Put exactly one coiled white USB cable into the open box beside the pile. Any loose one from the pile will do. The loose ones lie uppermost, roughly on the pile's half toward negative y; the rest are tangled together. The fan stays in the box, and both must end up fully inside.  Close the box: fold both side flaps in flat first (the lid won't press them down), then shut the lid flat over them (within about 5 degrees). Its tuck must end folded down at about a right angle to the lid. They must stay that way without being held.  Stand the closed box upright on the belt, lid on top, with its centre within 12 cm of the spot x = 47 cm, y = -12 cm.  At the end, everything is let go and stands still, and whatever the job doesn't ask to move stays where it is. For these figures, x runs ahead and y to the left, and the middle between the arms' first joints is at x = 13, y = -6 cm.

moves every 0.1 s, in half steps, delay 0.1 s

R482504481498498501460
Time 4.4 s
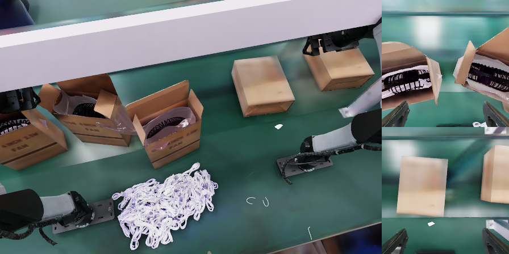C564 R599638385491590544597499523093 L381636333490588546597499523093

R466508463498496501460
R434514426495494503460
R410514396495492505474
R400514379494494507483
R405520374492500508500
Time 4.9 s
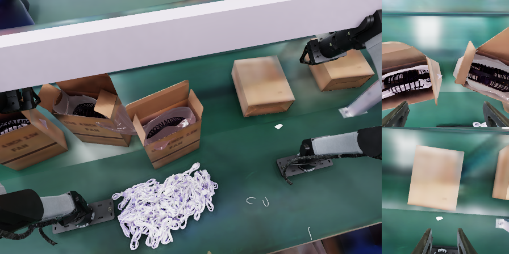C564 R586641374486590541595501531031 L381636333490588546597499523093

R411526377488506507500
R413528382486510505500
R416528387488514505500
R419528392489516503500
R420530396491520504500
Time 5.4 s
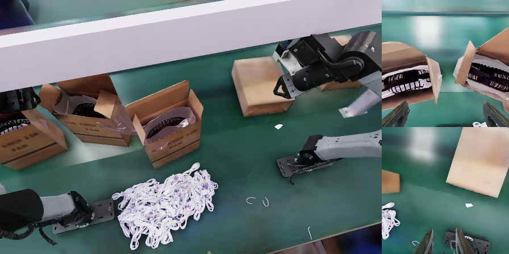C564 R562645346477592532589507545029 L381636333490588546597499523093

R417532402493522504500
R412538404495522503500
R405538409499522506500
R398540413501522506500
R392538412502520509500
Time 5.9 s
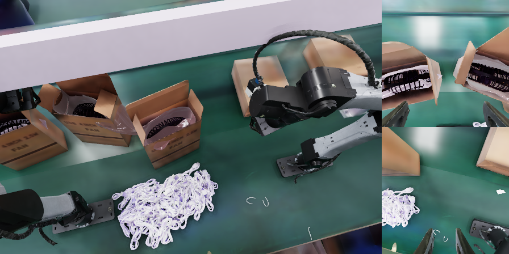C564 R543654322479594526589508545029 L381636333490588546597499523093

R385534412503518511500
R382530409503516513500
R382532409503514513500
R382534409503512511500
R396542421504510509500
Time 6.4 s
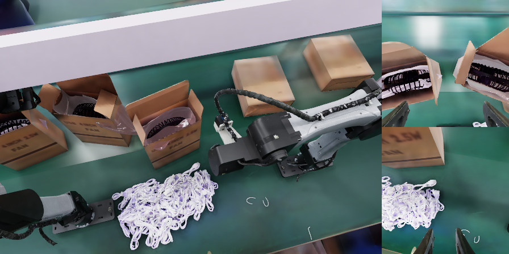C564 R521665302479594527591508542029 L381636333490588546597499523093

R409550433504508507500
R437556456505506505500
R450556469505506505500
R464544481504504507500
R472534487507504506500
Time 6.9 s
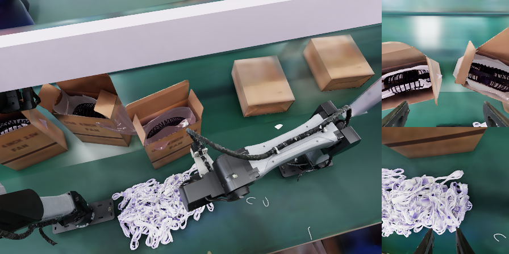C564 R505677289478594527592510539029 L381636333490588546597499523093

R483520494507502504500
R494514501508502502500
R499508504508500500500
R502504507508500500500
R504506507509500498500
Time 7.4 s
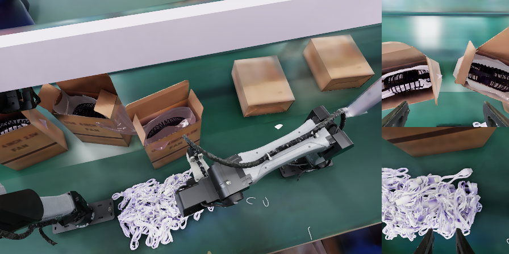C564 R502680287476593527592513538029 L381636333490588546597499523093

R506506508509500498500
R507506506507500498500
R507506506505500497500
R503504503
hold
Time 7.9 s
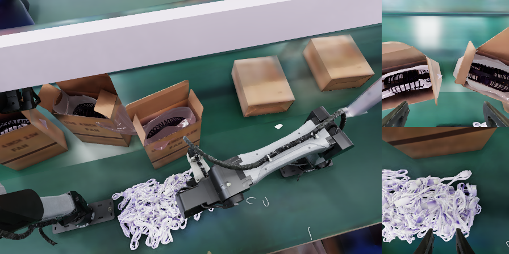C564 R502680288475592529592512538029 L381636333490588546597499523093

hold
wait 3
R499514498
R497530497
R495542495
R492546492
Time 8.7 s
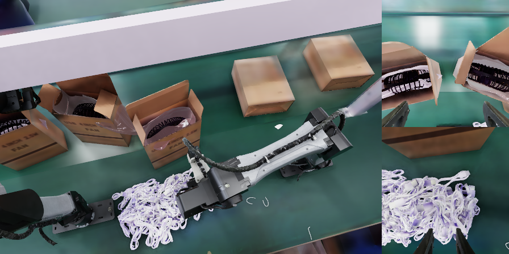C564 R503683288477592531592510538029 L381636333490588546597499523093

R488540489
R487532486
R486528488
R486528488
R488530489
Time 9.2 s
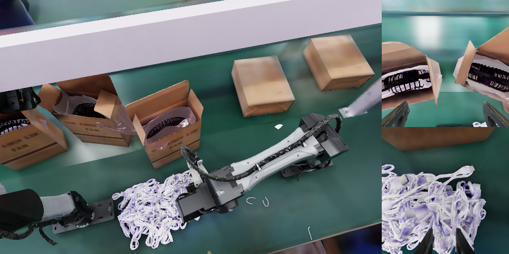C564 R503691287477593530592510539029 L381636333490588546597499523093

R490530489
R490528489
R490524491
R494522492
R497522495
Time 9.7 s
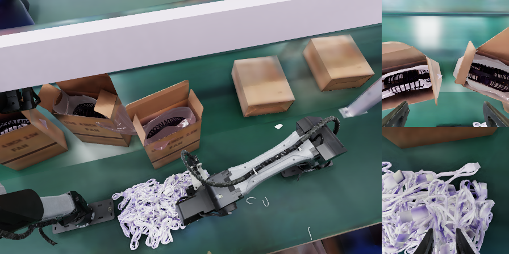C564 R502695286476592531592511539029 L381636333490588546597499523093

R499514496
R503508497
R503506497
R503506497
R503506497
R503506497
R503504497
R503504497
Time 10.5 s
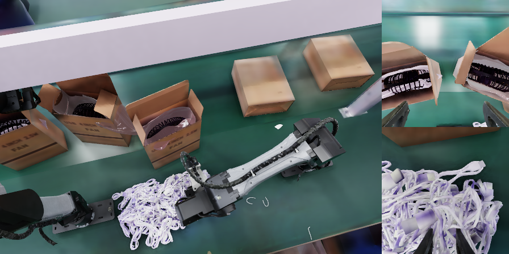C564 R501697286475592530592512538029 L381636333490588546597499523093

R503504497
R502504499
R502504499
R502504499
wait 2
R502502500500498498471 L500500500500500500460
R502502500500498498471 L500500500500500500460
R504502501501500496477 L500500500500500500460
R503502503501500496477 L500500500500500500460
R503500503500500498477 L500500500500500500460
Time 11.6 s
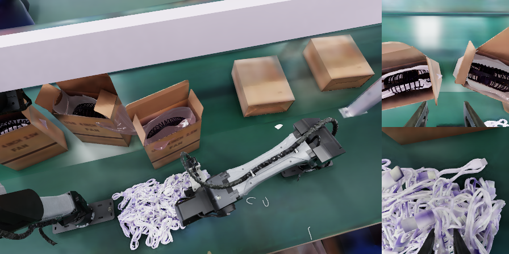C564 R501697285475592529592513538023 L381636333490588546597499523036

L500500500500500500473
L500500500500500500490
hold
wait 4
R503486503
R505474503
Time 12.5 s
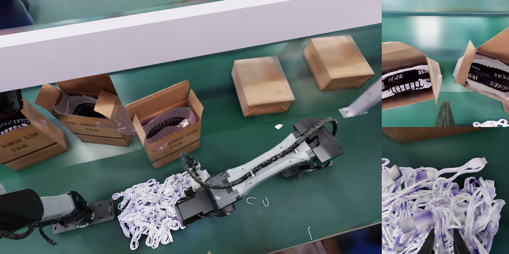C564 R501697285475592529592512538023 L381636333490588546597499523000

R505456503
R503438503
R491396504502496507490
R483362504503494513490
R488348524515474516490 L522492487503514505500
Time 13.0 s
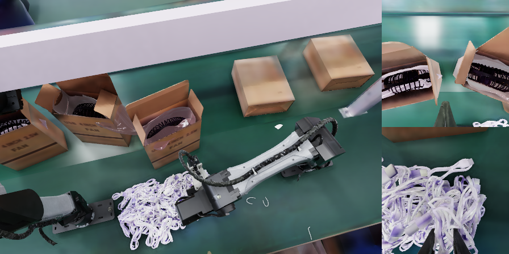C564 R504691285482594530592505539023 L381636333490588546597499523000

R499348545525456514490 L545486474506526510500
R510344570539436516490 L587472447512550519500
R505332581547424520490 L620458428516570527500
R502330591553416521490 L636456416520582529500
R504334594555412520490 L637462412517586533500
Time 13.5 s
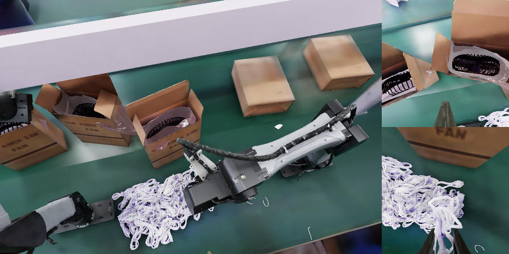C564 R507669292471590533574499568023 L396631326495583555600508498000

R492346591555408520490 L631482419512584534500
R481356588555406520490 L623494427510582535500
R445380581547402520490 L612508439509574537500
R418400573538398520490 L599512448513566538500
R388426561529392517490 L588516460520556536500
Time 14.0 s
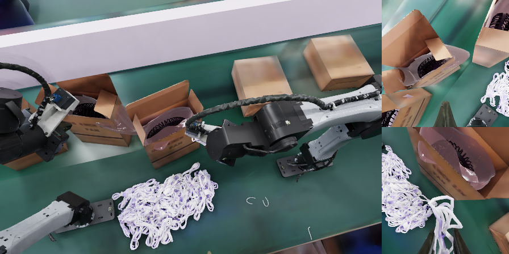C564 R508649311453582533527478594023 L429625308522576561571530436000

R368438550523388516490 L581516472525550533500
R364440535518394519490 L569516488524540528500
R371446524513402522490 L565512495522536526500
R404446507511422523490 L551504502519526517500
R428442501508440525490 L541500502516520512500
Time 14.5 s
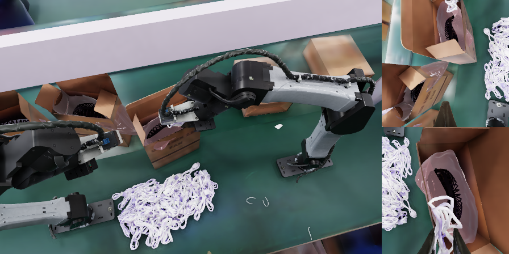C564 R490649325446584509472473592023 L447630300533575557531548418000

R456442493506462524490 L521496505511510505500
R471444493505478524490 L511496507509504504500
R477448494505488522490 L502496507506502501500
R478448497503494521490 L502498507
R475448500503498523490 L501498506
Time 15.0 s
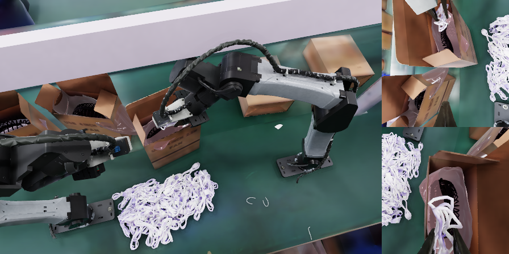C564 R486648324445583498454472584023 L451630300534574558524552418000

R475450502503498523490 L501498504
R477454503503500521490
R479458503504500519490
R485464503502500517490
R491476502502500511490
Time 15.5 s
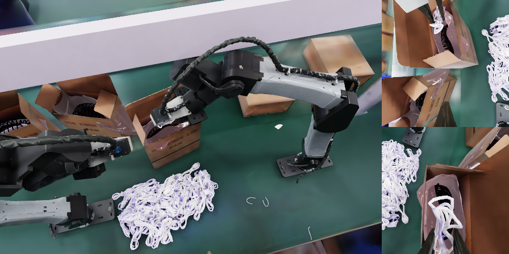C564 R484644324440580498455468583023 L451630300535574558523553419000

R498484501501500506490
R504488499
R504490499
R504494499
hold
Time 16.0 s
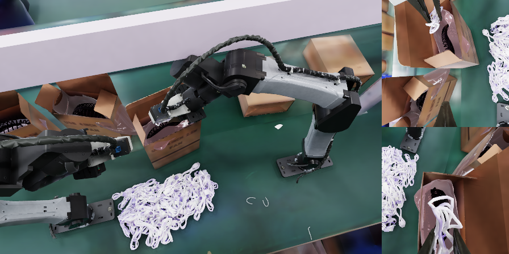C564 R483642325437577498456466583023 L451630300535573558523554419000

R502504500
R500506500
R500506500
R500506500
R502506500
R500506500
R500506500
R500506500
R500506500
R496524509510504500490
R489540520522508501490
R484558533532510504490
R476552541539512508490
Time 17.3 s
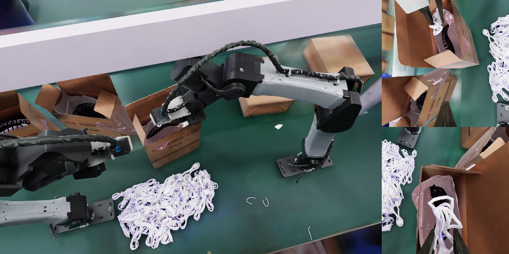C564 R483647326438579502456464582023 L451630300534573559523554419000

R472536538532510512490
R473518535525508514490
R476508529517506514490
R480506524512504511490
R487498519508504510490
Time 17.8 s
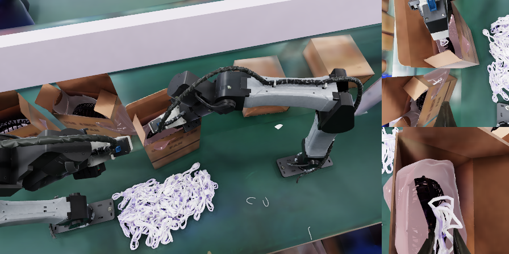C564 R480658331438577514459452578023 L451630300534573559523554419000

R490494514506502508490
R495496511505504505490
R498496510505504503490
R500496510503504503490
R500498510
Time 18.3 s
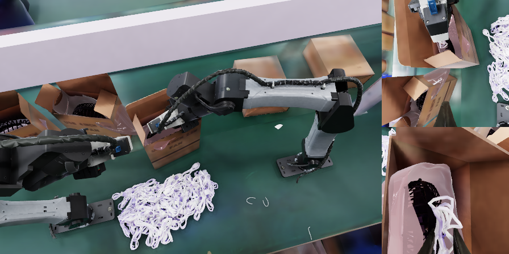C564 R478658331436575515460450577023 L451630300534573559523554419000

R500498508
R501496506
R501496504
R501496502
R501496502
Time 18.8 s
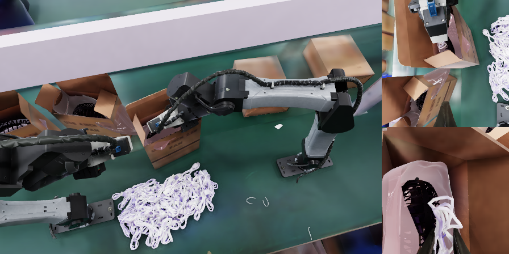C564 R478658332436575517461449576023 L451630300534573559523554419000

hold
hold
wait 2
R500500498500500500514
R500500498500500500510
R500500498500500500509
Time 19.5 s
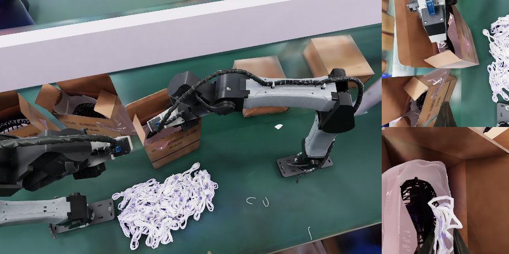C564 R478658333435574517461448576028 L451630300534573559523554419000

hold
hold
hold
R508482492496498499500
R516464483490498500500
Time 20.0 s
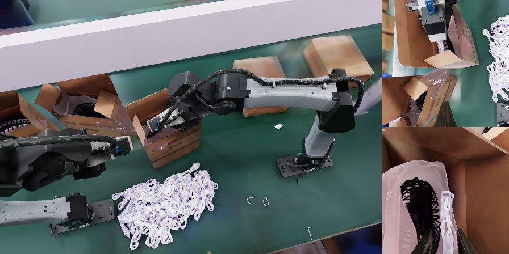C564 R478657333435574517461448576033 L451630300534573559523554419000

R528436476479496501500
R538412470468492503500
R554408480449490508500
R568420492432488508500
R572444499424484506500
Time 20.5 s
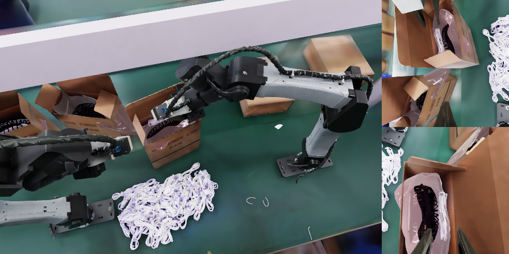C564 R483644331431572506463458583033 L451630300534573559523554419000

R566452491422480508500
R577462490431478506500
R596466495441478506500
R609480502458482502500 L507512514
R610492504471482499500 L513524530
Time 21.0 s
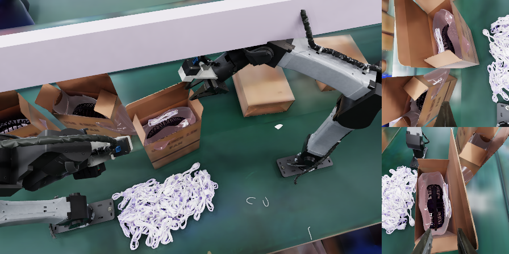C564 R499634340426563479464488592033 L451630300534573559523554419000

R581514495482482498500 L525540547
R558532489486484497500 L540546555500508498500
R524560479487484495500 L551546545503512495500
R500574475488488497500 L555542534504514493500
R485564478492490500500 L551528521504514491500
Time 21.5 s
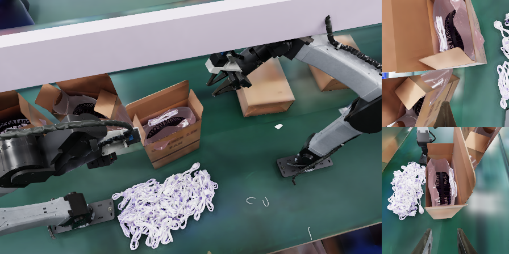C564 R512637343427562472461495592033 L452641309528576559525553419000

R480546483495492503500 L542518514504510491500
R481514487498492508500 L533504510504508491500
R486502488499494506500 L523496506504506493500
R493498488497494503500 L518492502503506495500
R495498486496496501500 L515494499501506496500
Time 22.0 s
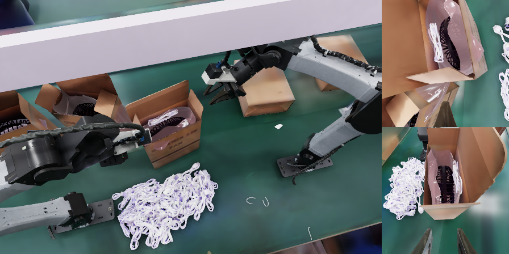C564 R510645342427562470459495591033 L457646312531575559524554419000

R497500487494496501500 L513496499501506496500
R499500487494496501500 L511496498500506498500
R499502487494496499500 L509496498
R500502490494496499500 L506498499
R500502492 L504498499
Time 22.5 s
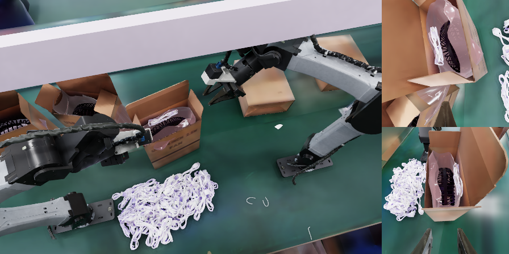C564 R510645341427561469458495591033 L458645312533574559523554419000

R501504496
R502504499
R502506500
R500504502
R500504502
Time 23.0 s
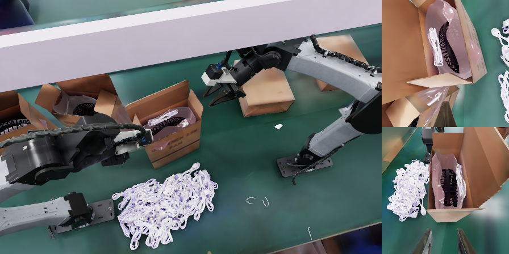C564 R510645340427561467457497590033 L458645312533574558522554419000

R499502504
R497502503
R497502503
R497500503
hold
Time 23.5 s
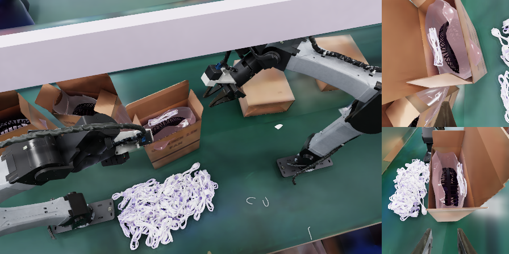C564 R510645340428561467457498590033 L458645312533574558522554419000

R500496502
R500496502
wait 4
R485504494 L511504507
R470508487500498502500 L522506512
R453514480 L535508519
R442518478498498501500 L542506523
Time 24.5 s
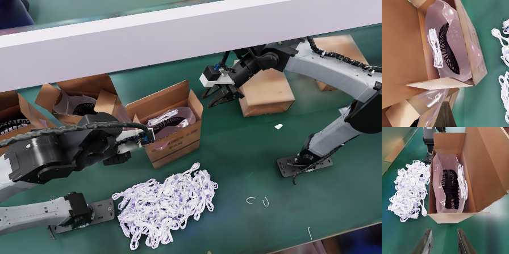C564 R508645338428561466456498590033 L460646313533575558522553418000

R439520481 L544508523
R440522483498500501500 L542508523504500493500
R451524490 L535514517504500493500
R460528496 L527520515503500495500
R473532502503504503500 L518532509
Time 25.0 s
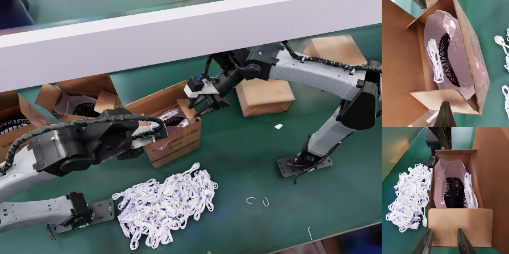C564 R499650333430560461453501588033 L467648317533574558522554419000

R481542502 L513540505
R487550501 L510538502
R489548502 L508534502
R491538502 L506524501
R495540503501504494500 L504518501
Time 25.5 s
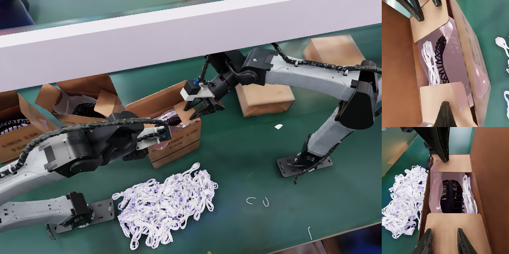C564 R496653333427557461453499588033 L469652318534574558522554419000

R500540502502504492500 L500518498
R500540502502504492500 L500518498
R503514503502504490500 L497490495
R507488504502504490500 L495462495
R518456513498504500500 L481414487
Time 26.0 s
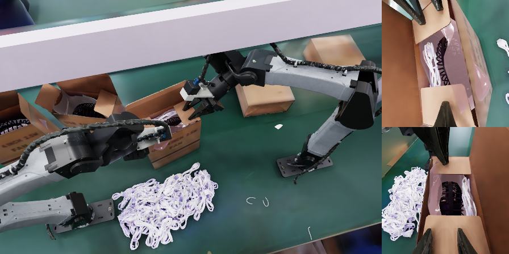C564 R495653333427556462453499588033 L469652318534573559523555419000

R528428519491504510500 L464368481
R548410532479500536500 L449360473
R564392542469498558500 L440382469495500505500
R553384546473492578500 L444434470491500512500
R526382544481486588500 L453466474490500514500
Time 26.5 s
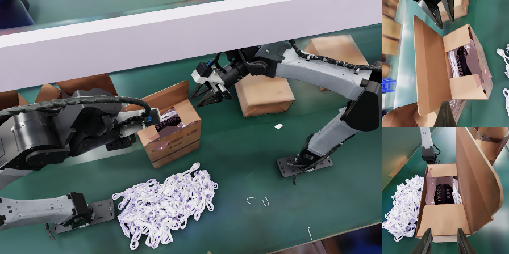C564 R502645341419543461458503591033 L466626316539569561526556421000

R500392533493484581500 L461494482490500514500
R492402525501482572500 L472500489493500511500
R480414505508486553500 L479500493496498507500
R473438493507490537500 L485496494
R469458482507494522500 L488492497
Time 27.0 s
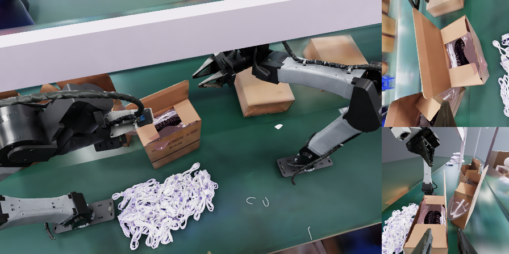C564 R501632349410506456456493589033 L462624313534574558522554419000

R465470475504496515500 L488490497
R463478476504498509500 L492492498
R463480485502502507500 L494496499
R474478498504506507500 L496498501
R485480503502506507500 L496498501
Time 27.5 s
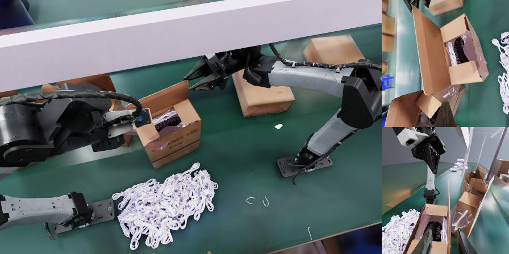C564 R495630344413502451452489587033 L461624313534574558522553418000

R492482506503506505500
R494482507503506505500
R494482507503504505500
R495484505503504505500
R497486503
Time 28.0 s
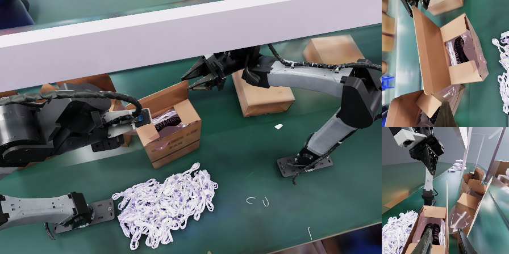C564 R494629344412501453453488588033 L461624313534574558522553418000

R498492501
R500494500
R500496500
hold
hold
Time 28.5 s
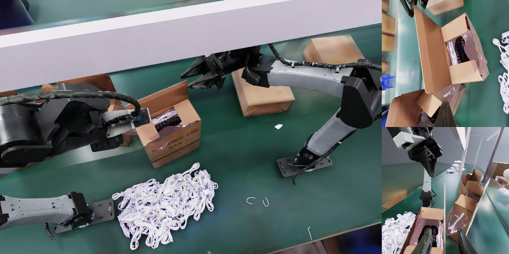C564 R493628345411500454454487588033 L460623313534574558522554419000

hold
hold
R500498498500500500467
R500496500502502499467
R500496500502502499486
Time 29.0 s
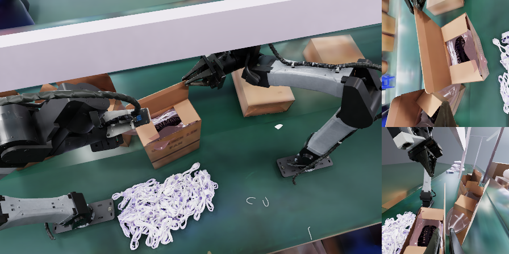C564 R493628345411500454454487588008 L460623313534574558522554419000

hold
R503498497515502508500
R506500493529502515500
R509502488553502527499
R513506481573502538499
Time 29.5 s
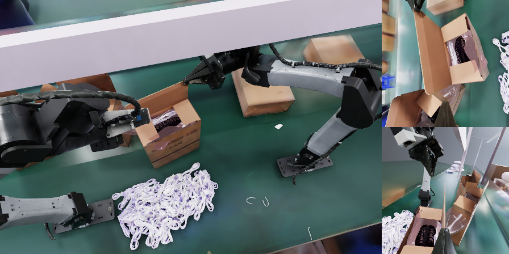C564 R493628344411500454455479587002 L460623313534574558522554419000

R516510475586502546499
R517512473593502549499
R516516477597502550499
R513516479598502553499
R513520481600502553499 L509498521
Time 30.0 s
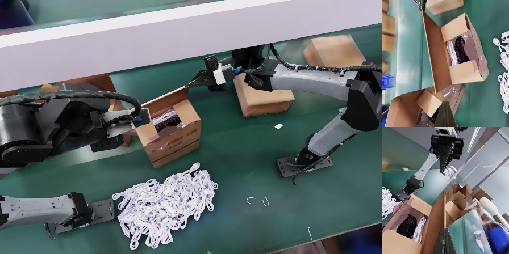C564 R495629341411500454467430563002 L460623313534574558522554419000

R513522482600502553499 L517496539
R510524484598502553499 L528496560
R510524486599502551499 L541492570500506498500
R507524489590502547499 L546486571501508496500
R507522489580502542499 L546482571501510494500
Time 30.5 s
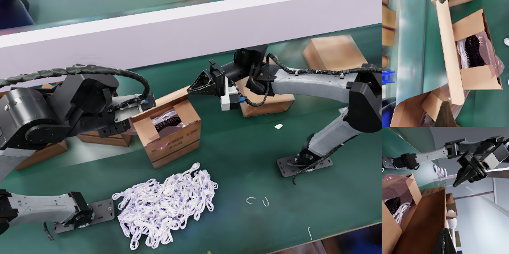C564 R496633339411499454495401512002 L462625324529575559526554420000

R506518491560502531499 L542482556501512494500
R506516493546502524499 L535484542501512496500
R504512493529500515499 L526488519501512496500
R504510493518500509499 L519488505501510496500
R504508493509500504499 L515492499500508498500
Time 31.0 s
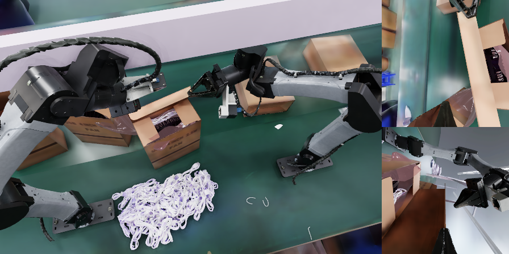C564 R496634339411499453511403480002 L466623334530575559526554420000

R505508495505500503499 L513492497500508498500
R505508495 L513492499500506498500
R505508495 L513492499500506498500
R503506495 L511494498
R503506497 L507498498
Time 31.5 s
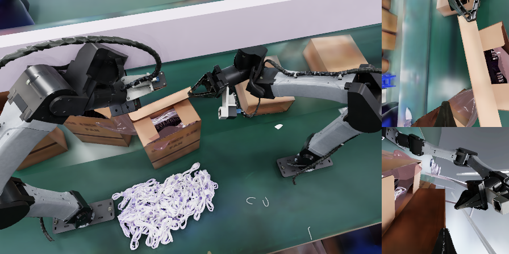C564 R496635339411499453513404477001 L467622334532574559525554419000

R501504496 L505500497
R501504496
R500504498
hold
hold
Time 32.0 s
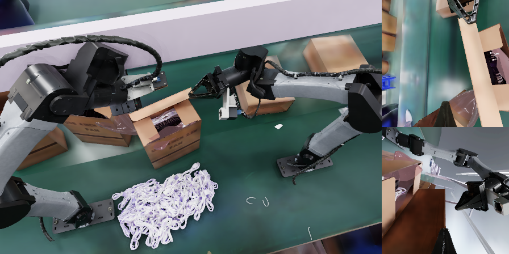C564 R497635338411499453514404476001 L468622334533574559524554419000

hold
R500502500499500498540
R500502500499500498540
R500502500499500498540
R501500504500502498540
R501498504500502500540
R501498504500500500528
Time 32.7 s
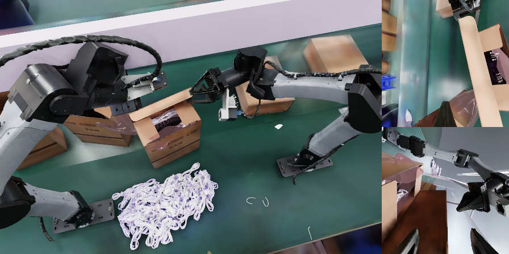C564 R497636338412500453512403477073 L468622334533574559524554419000

R501496502501500502511
R501496502
R501496502
R502496500
R500496500
R522496512
R542496523
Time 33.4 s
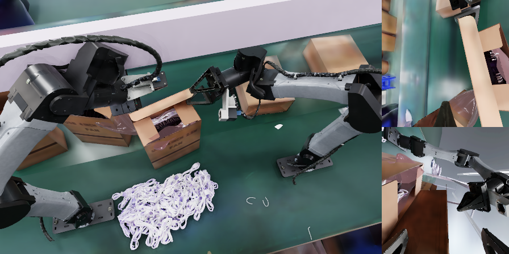C564 R497636338412500453512403477092 L468622334533574559524554419000

R560498531498500500500 L505526503
R567498529497498497500 L511550505
R548508514482494489500 L517578506500502500500
R530520503468492480500 L523580508503502495500
R514540495447492464500 L531552493509502490500
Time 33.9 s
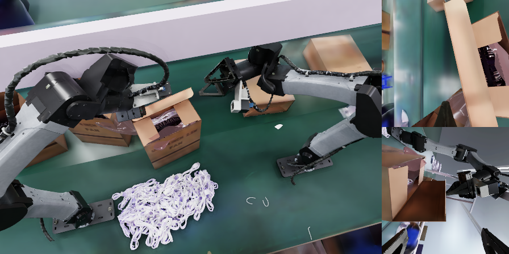C564 R506635345410499457511403479092 L469634334530578555521551417000

R505550495431492452500 L538528478511502488500
R502558499419494445500 L543512459511500488500
R500566502412494439500 L537512451509496488500
R499572504408496437500 L525528455506492491500
R499574506407496434500 L518542461506490491500
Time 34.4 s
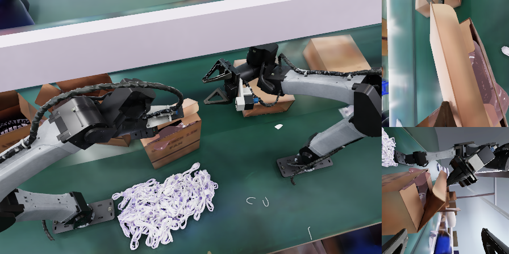C564 R508641344412503453488402516092 L477643325534577555517552416000

R501570504407496434500 L510544478506490493500
R501566504406496436500 L507538489506490493500
R501562504406496436500 L504524501506490491500
R500556502406494438500 L503516503506492491500
R501552502407494440500 L501510502504494493500
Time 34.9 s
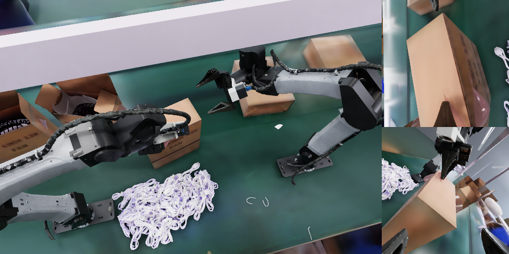C564 R508653345414509450457433560092 L479652320533576556519553417000

R501548502411494441500 L501510502503496495500
R501540502420496448500 L500510500
R501534502429496454500 L500510500
R502526500445496464500 L500510500
R502522500455494473500 L500510500
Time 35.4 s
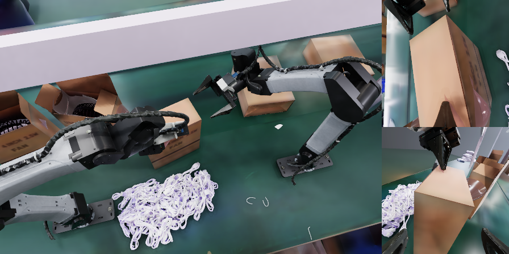C564 R507661345417511445444481581092 L479651321534574558522554419000

R502512500469494482500 L500510498
R500508500480496489500 L499510498
R500504500487496495500 L499510498
R500502500491496496500 L499510498
R500502500492496498500 L499510498
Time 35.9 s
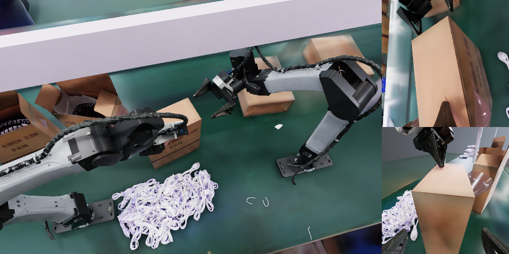C564 R508662345418511444443497582092 L479651321534572560524555420000

R500504500492496498500 L499508498
R500504500494496499500 L499508498
L499508498
L499508498
L499508498
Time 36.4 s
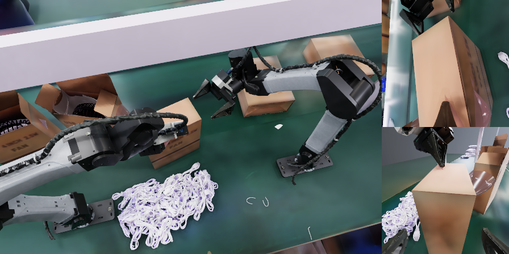C564 R508663345419509442442500581092 L479651321534572560524555420000

L499508498
L498508500
L498508500
R487510495 L499480498
R474516489 L499452498
R461524482 L489426485
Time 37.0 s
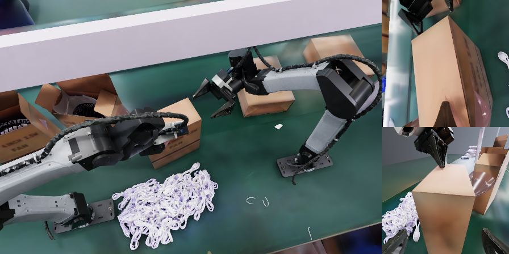C564 R507663345419509442441500581092 L479651321533574559523554419000

R454528476 L480398472
R467520475 L455380438506498491500
R483514477 L433378412506498491500
R495508478 L416390405508494494500
R498506475 L407394416508490492500
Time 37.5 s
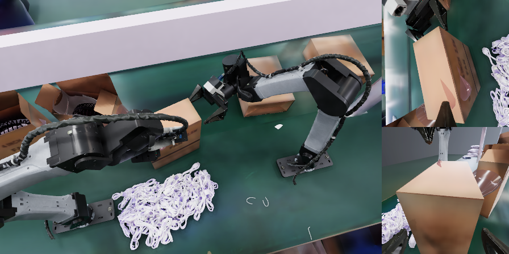C564 R502667342420509440440501580092 L477639309534577554517551416000

R488502474 L421416446510486492500
R475496475 L434436467510486494500
R457494473501516502500 L450454494510486494500
R443496474501528502500 L463458507510486492500
R442500476500532502500 L474460512511490488500
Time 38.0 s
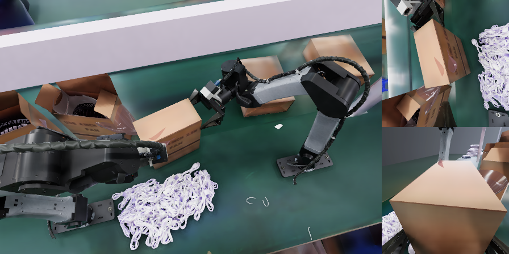C564 R498667337419509442442501581092 L468631297532578554516551416000

R448504483500532500500 L483458512512492486500
R466504494498524500500 L487458511510494486500
R481504502498518500500 L489458512510494486500
R492506506498514500500 L491462510510496486500
R497510503500510500500 L492474508507498489500
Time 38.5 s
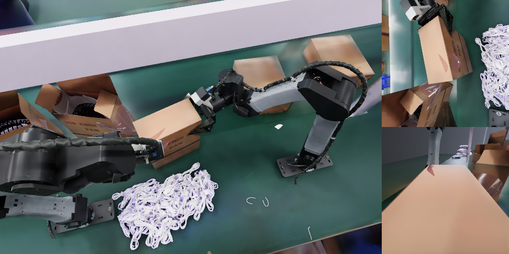C564 R491666334413509452451500587092 L466628298532576556520553417000

R498510500500508500500 L495486503503498495500
R498510500500506500500 L501494502
R498508500 L506500501
L506504499
L506504499
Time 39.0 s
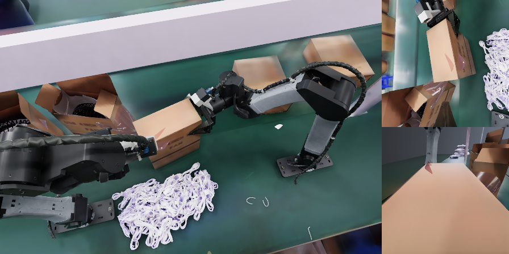C564 R491667334412509454454501589092 L464625298534574559523554419000

L506504499
L504502499
hold
hold
hold
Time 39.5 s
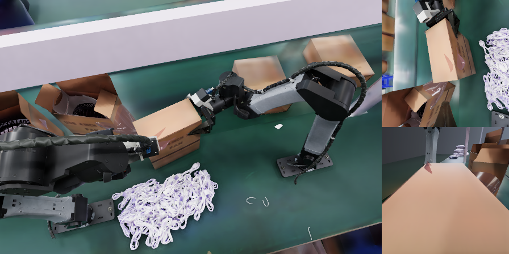C564 R491667334411509454454500589092 L465626298533574559522554419000

R500500500500500500460
R500500500500500498460
R500500500500500498460
R500500500500500498460
R500500500500500498460
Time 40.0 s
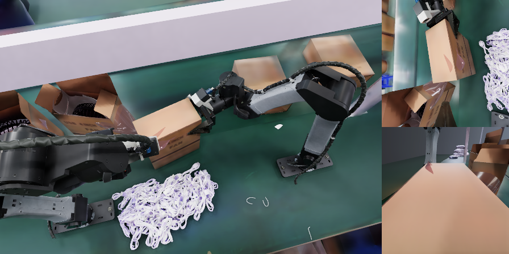C564 R491667334411509454454500589089 L465626298533574559523554419000

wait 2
R500478500
R500458500
R505442512500506500490
R510428525500512502490
R523432557502526507490
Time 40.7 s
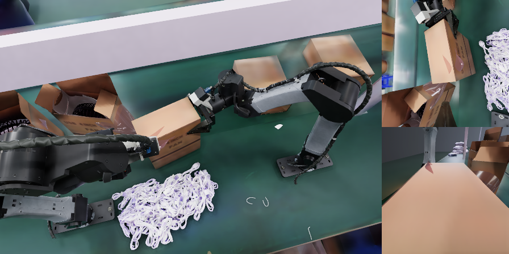C564 R491666334411513456456503590089 L465626298533574559523554419000

R534436589505538512490
R543440618508550516490
R547440627512554519490
R546438622516556520490
R544436622518556521490
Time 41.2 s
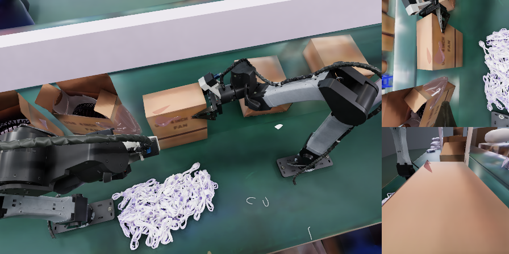C564 R498666351404518480481507598089 L465626298533574559523554419000

R536444606518548521490
R530454590520540521490
R518472560518528521490
R510490542520520521490
R505494532518514519490
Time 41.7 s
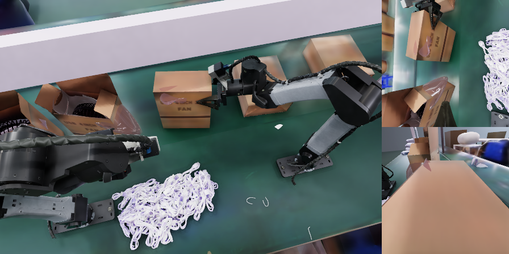C564 R504667364401517502503505600089 L465626298533574559523554419000

R503498530515512516490
R502498525511510513490
R503502523510508511490
R503502521510508509490
R505500522509508506490
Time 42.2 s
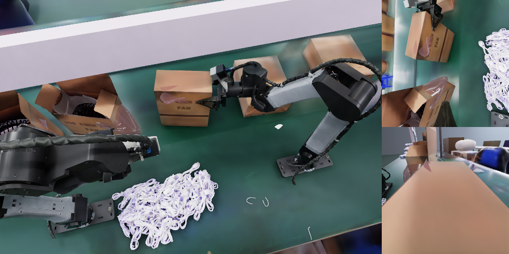C564 R504668366401511504505502600089 L465626298533574559523554419000

R505502520509510504490
R505502520507510504490
R507502522507510504490
R505502522507510504490
R505500520508510502490
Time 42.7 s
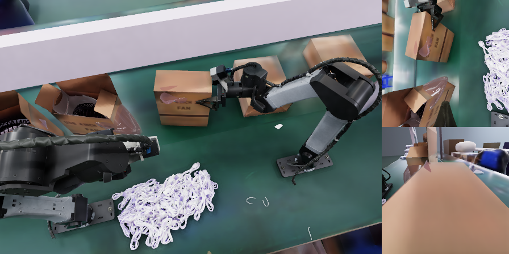C564 R504668366401510504504502600089 L465626298533574559523554419000

R505500520508508502490
R505502520508508500490
R505500520508508500490
R505500520508508500490
R505500520508508500490
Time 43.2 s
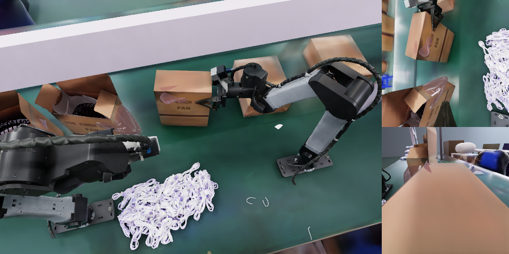C564 R504668366401509504504501600089 L465626298533574559523554419000

R505502520508508500490
R503500505506504499514
R500500492504500499505
R516500492
R532500487
R547494485498494501500
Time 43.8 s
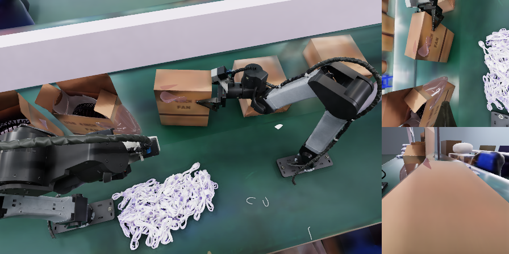C564 R505670367401510508508498600092 L465626298533574559523554419000

R554480482499492504500
R559468479499490506500
R560464473499486506500
R565450471499486506500
R566440467497482505500
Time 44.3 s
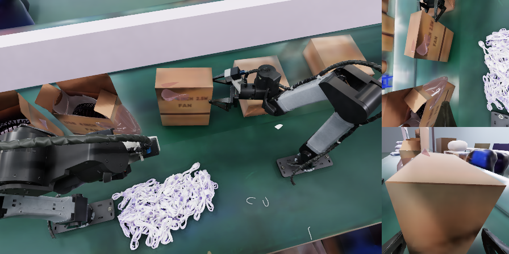C564 R517671369402511513513497599093 L465626298533574559523554419000

R551444459495480505500
R536456453491476502500
R514482450488476499500
R504494451486476499500
R498496456487478501500
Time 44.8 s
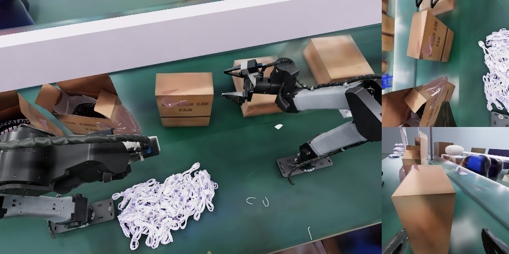C564 R526663370402509515515494599093 L465626298533574559523554419000

R498492458489480502500
R497488460491480502500
R497488462491480502500
R498486467493482502500
R498488473495486503500
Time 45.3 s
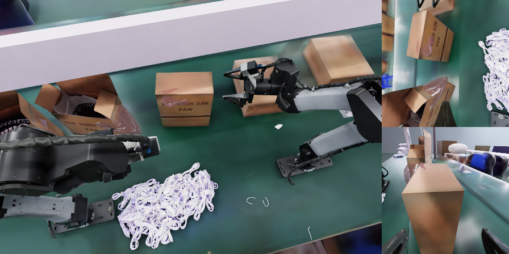C564 R526663367401510511511497599093 L465626298533574559523554419000

R498492481495490503500
R498496489498494501500
hold
hold
hold
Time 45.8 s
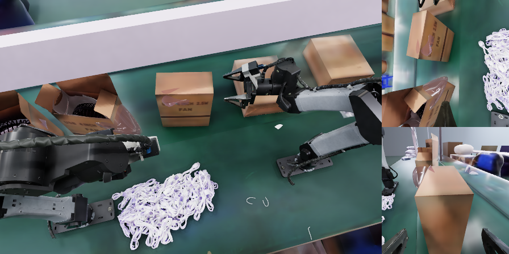C564 R526662365401509505505499600093 L465626298533574559523554419000

hold
hold
hold
hold
hold
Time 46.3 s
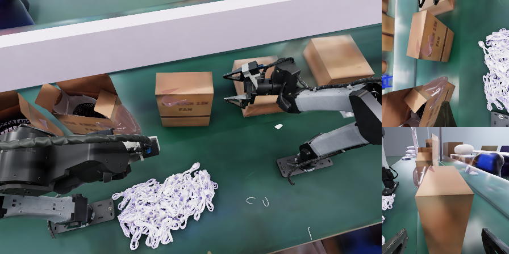C564 R526662365401509505505499600093 L465626298533574559523554419000

hold
hold
hold
hold
hold
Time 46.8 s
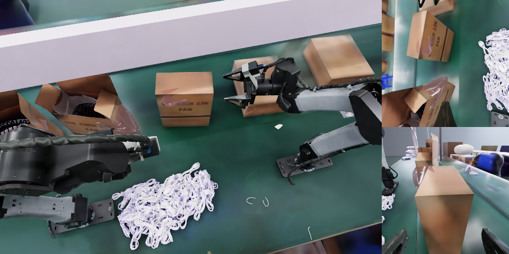C564 R526662365401509505505499600093 L465626298533574559523554419000

hold
hold
hold
hold
hold
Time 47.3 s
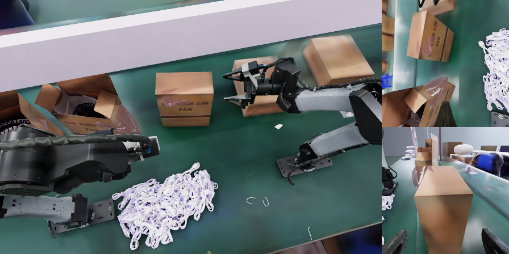C564 R526662365401509506506499600093 L465626298533574559523554419000

done
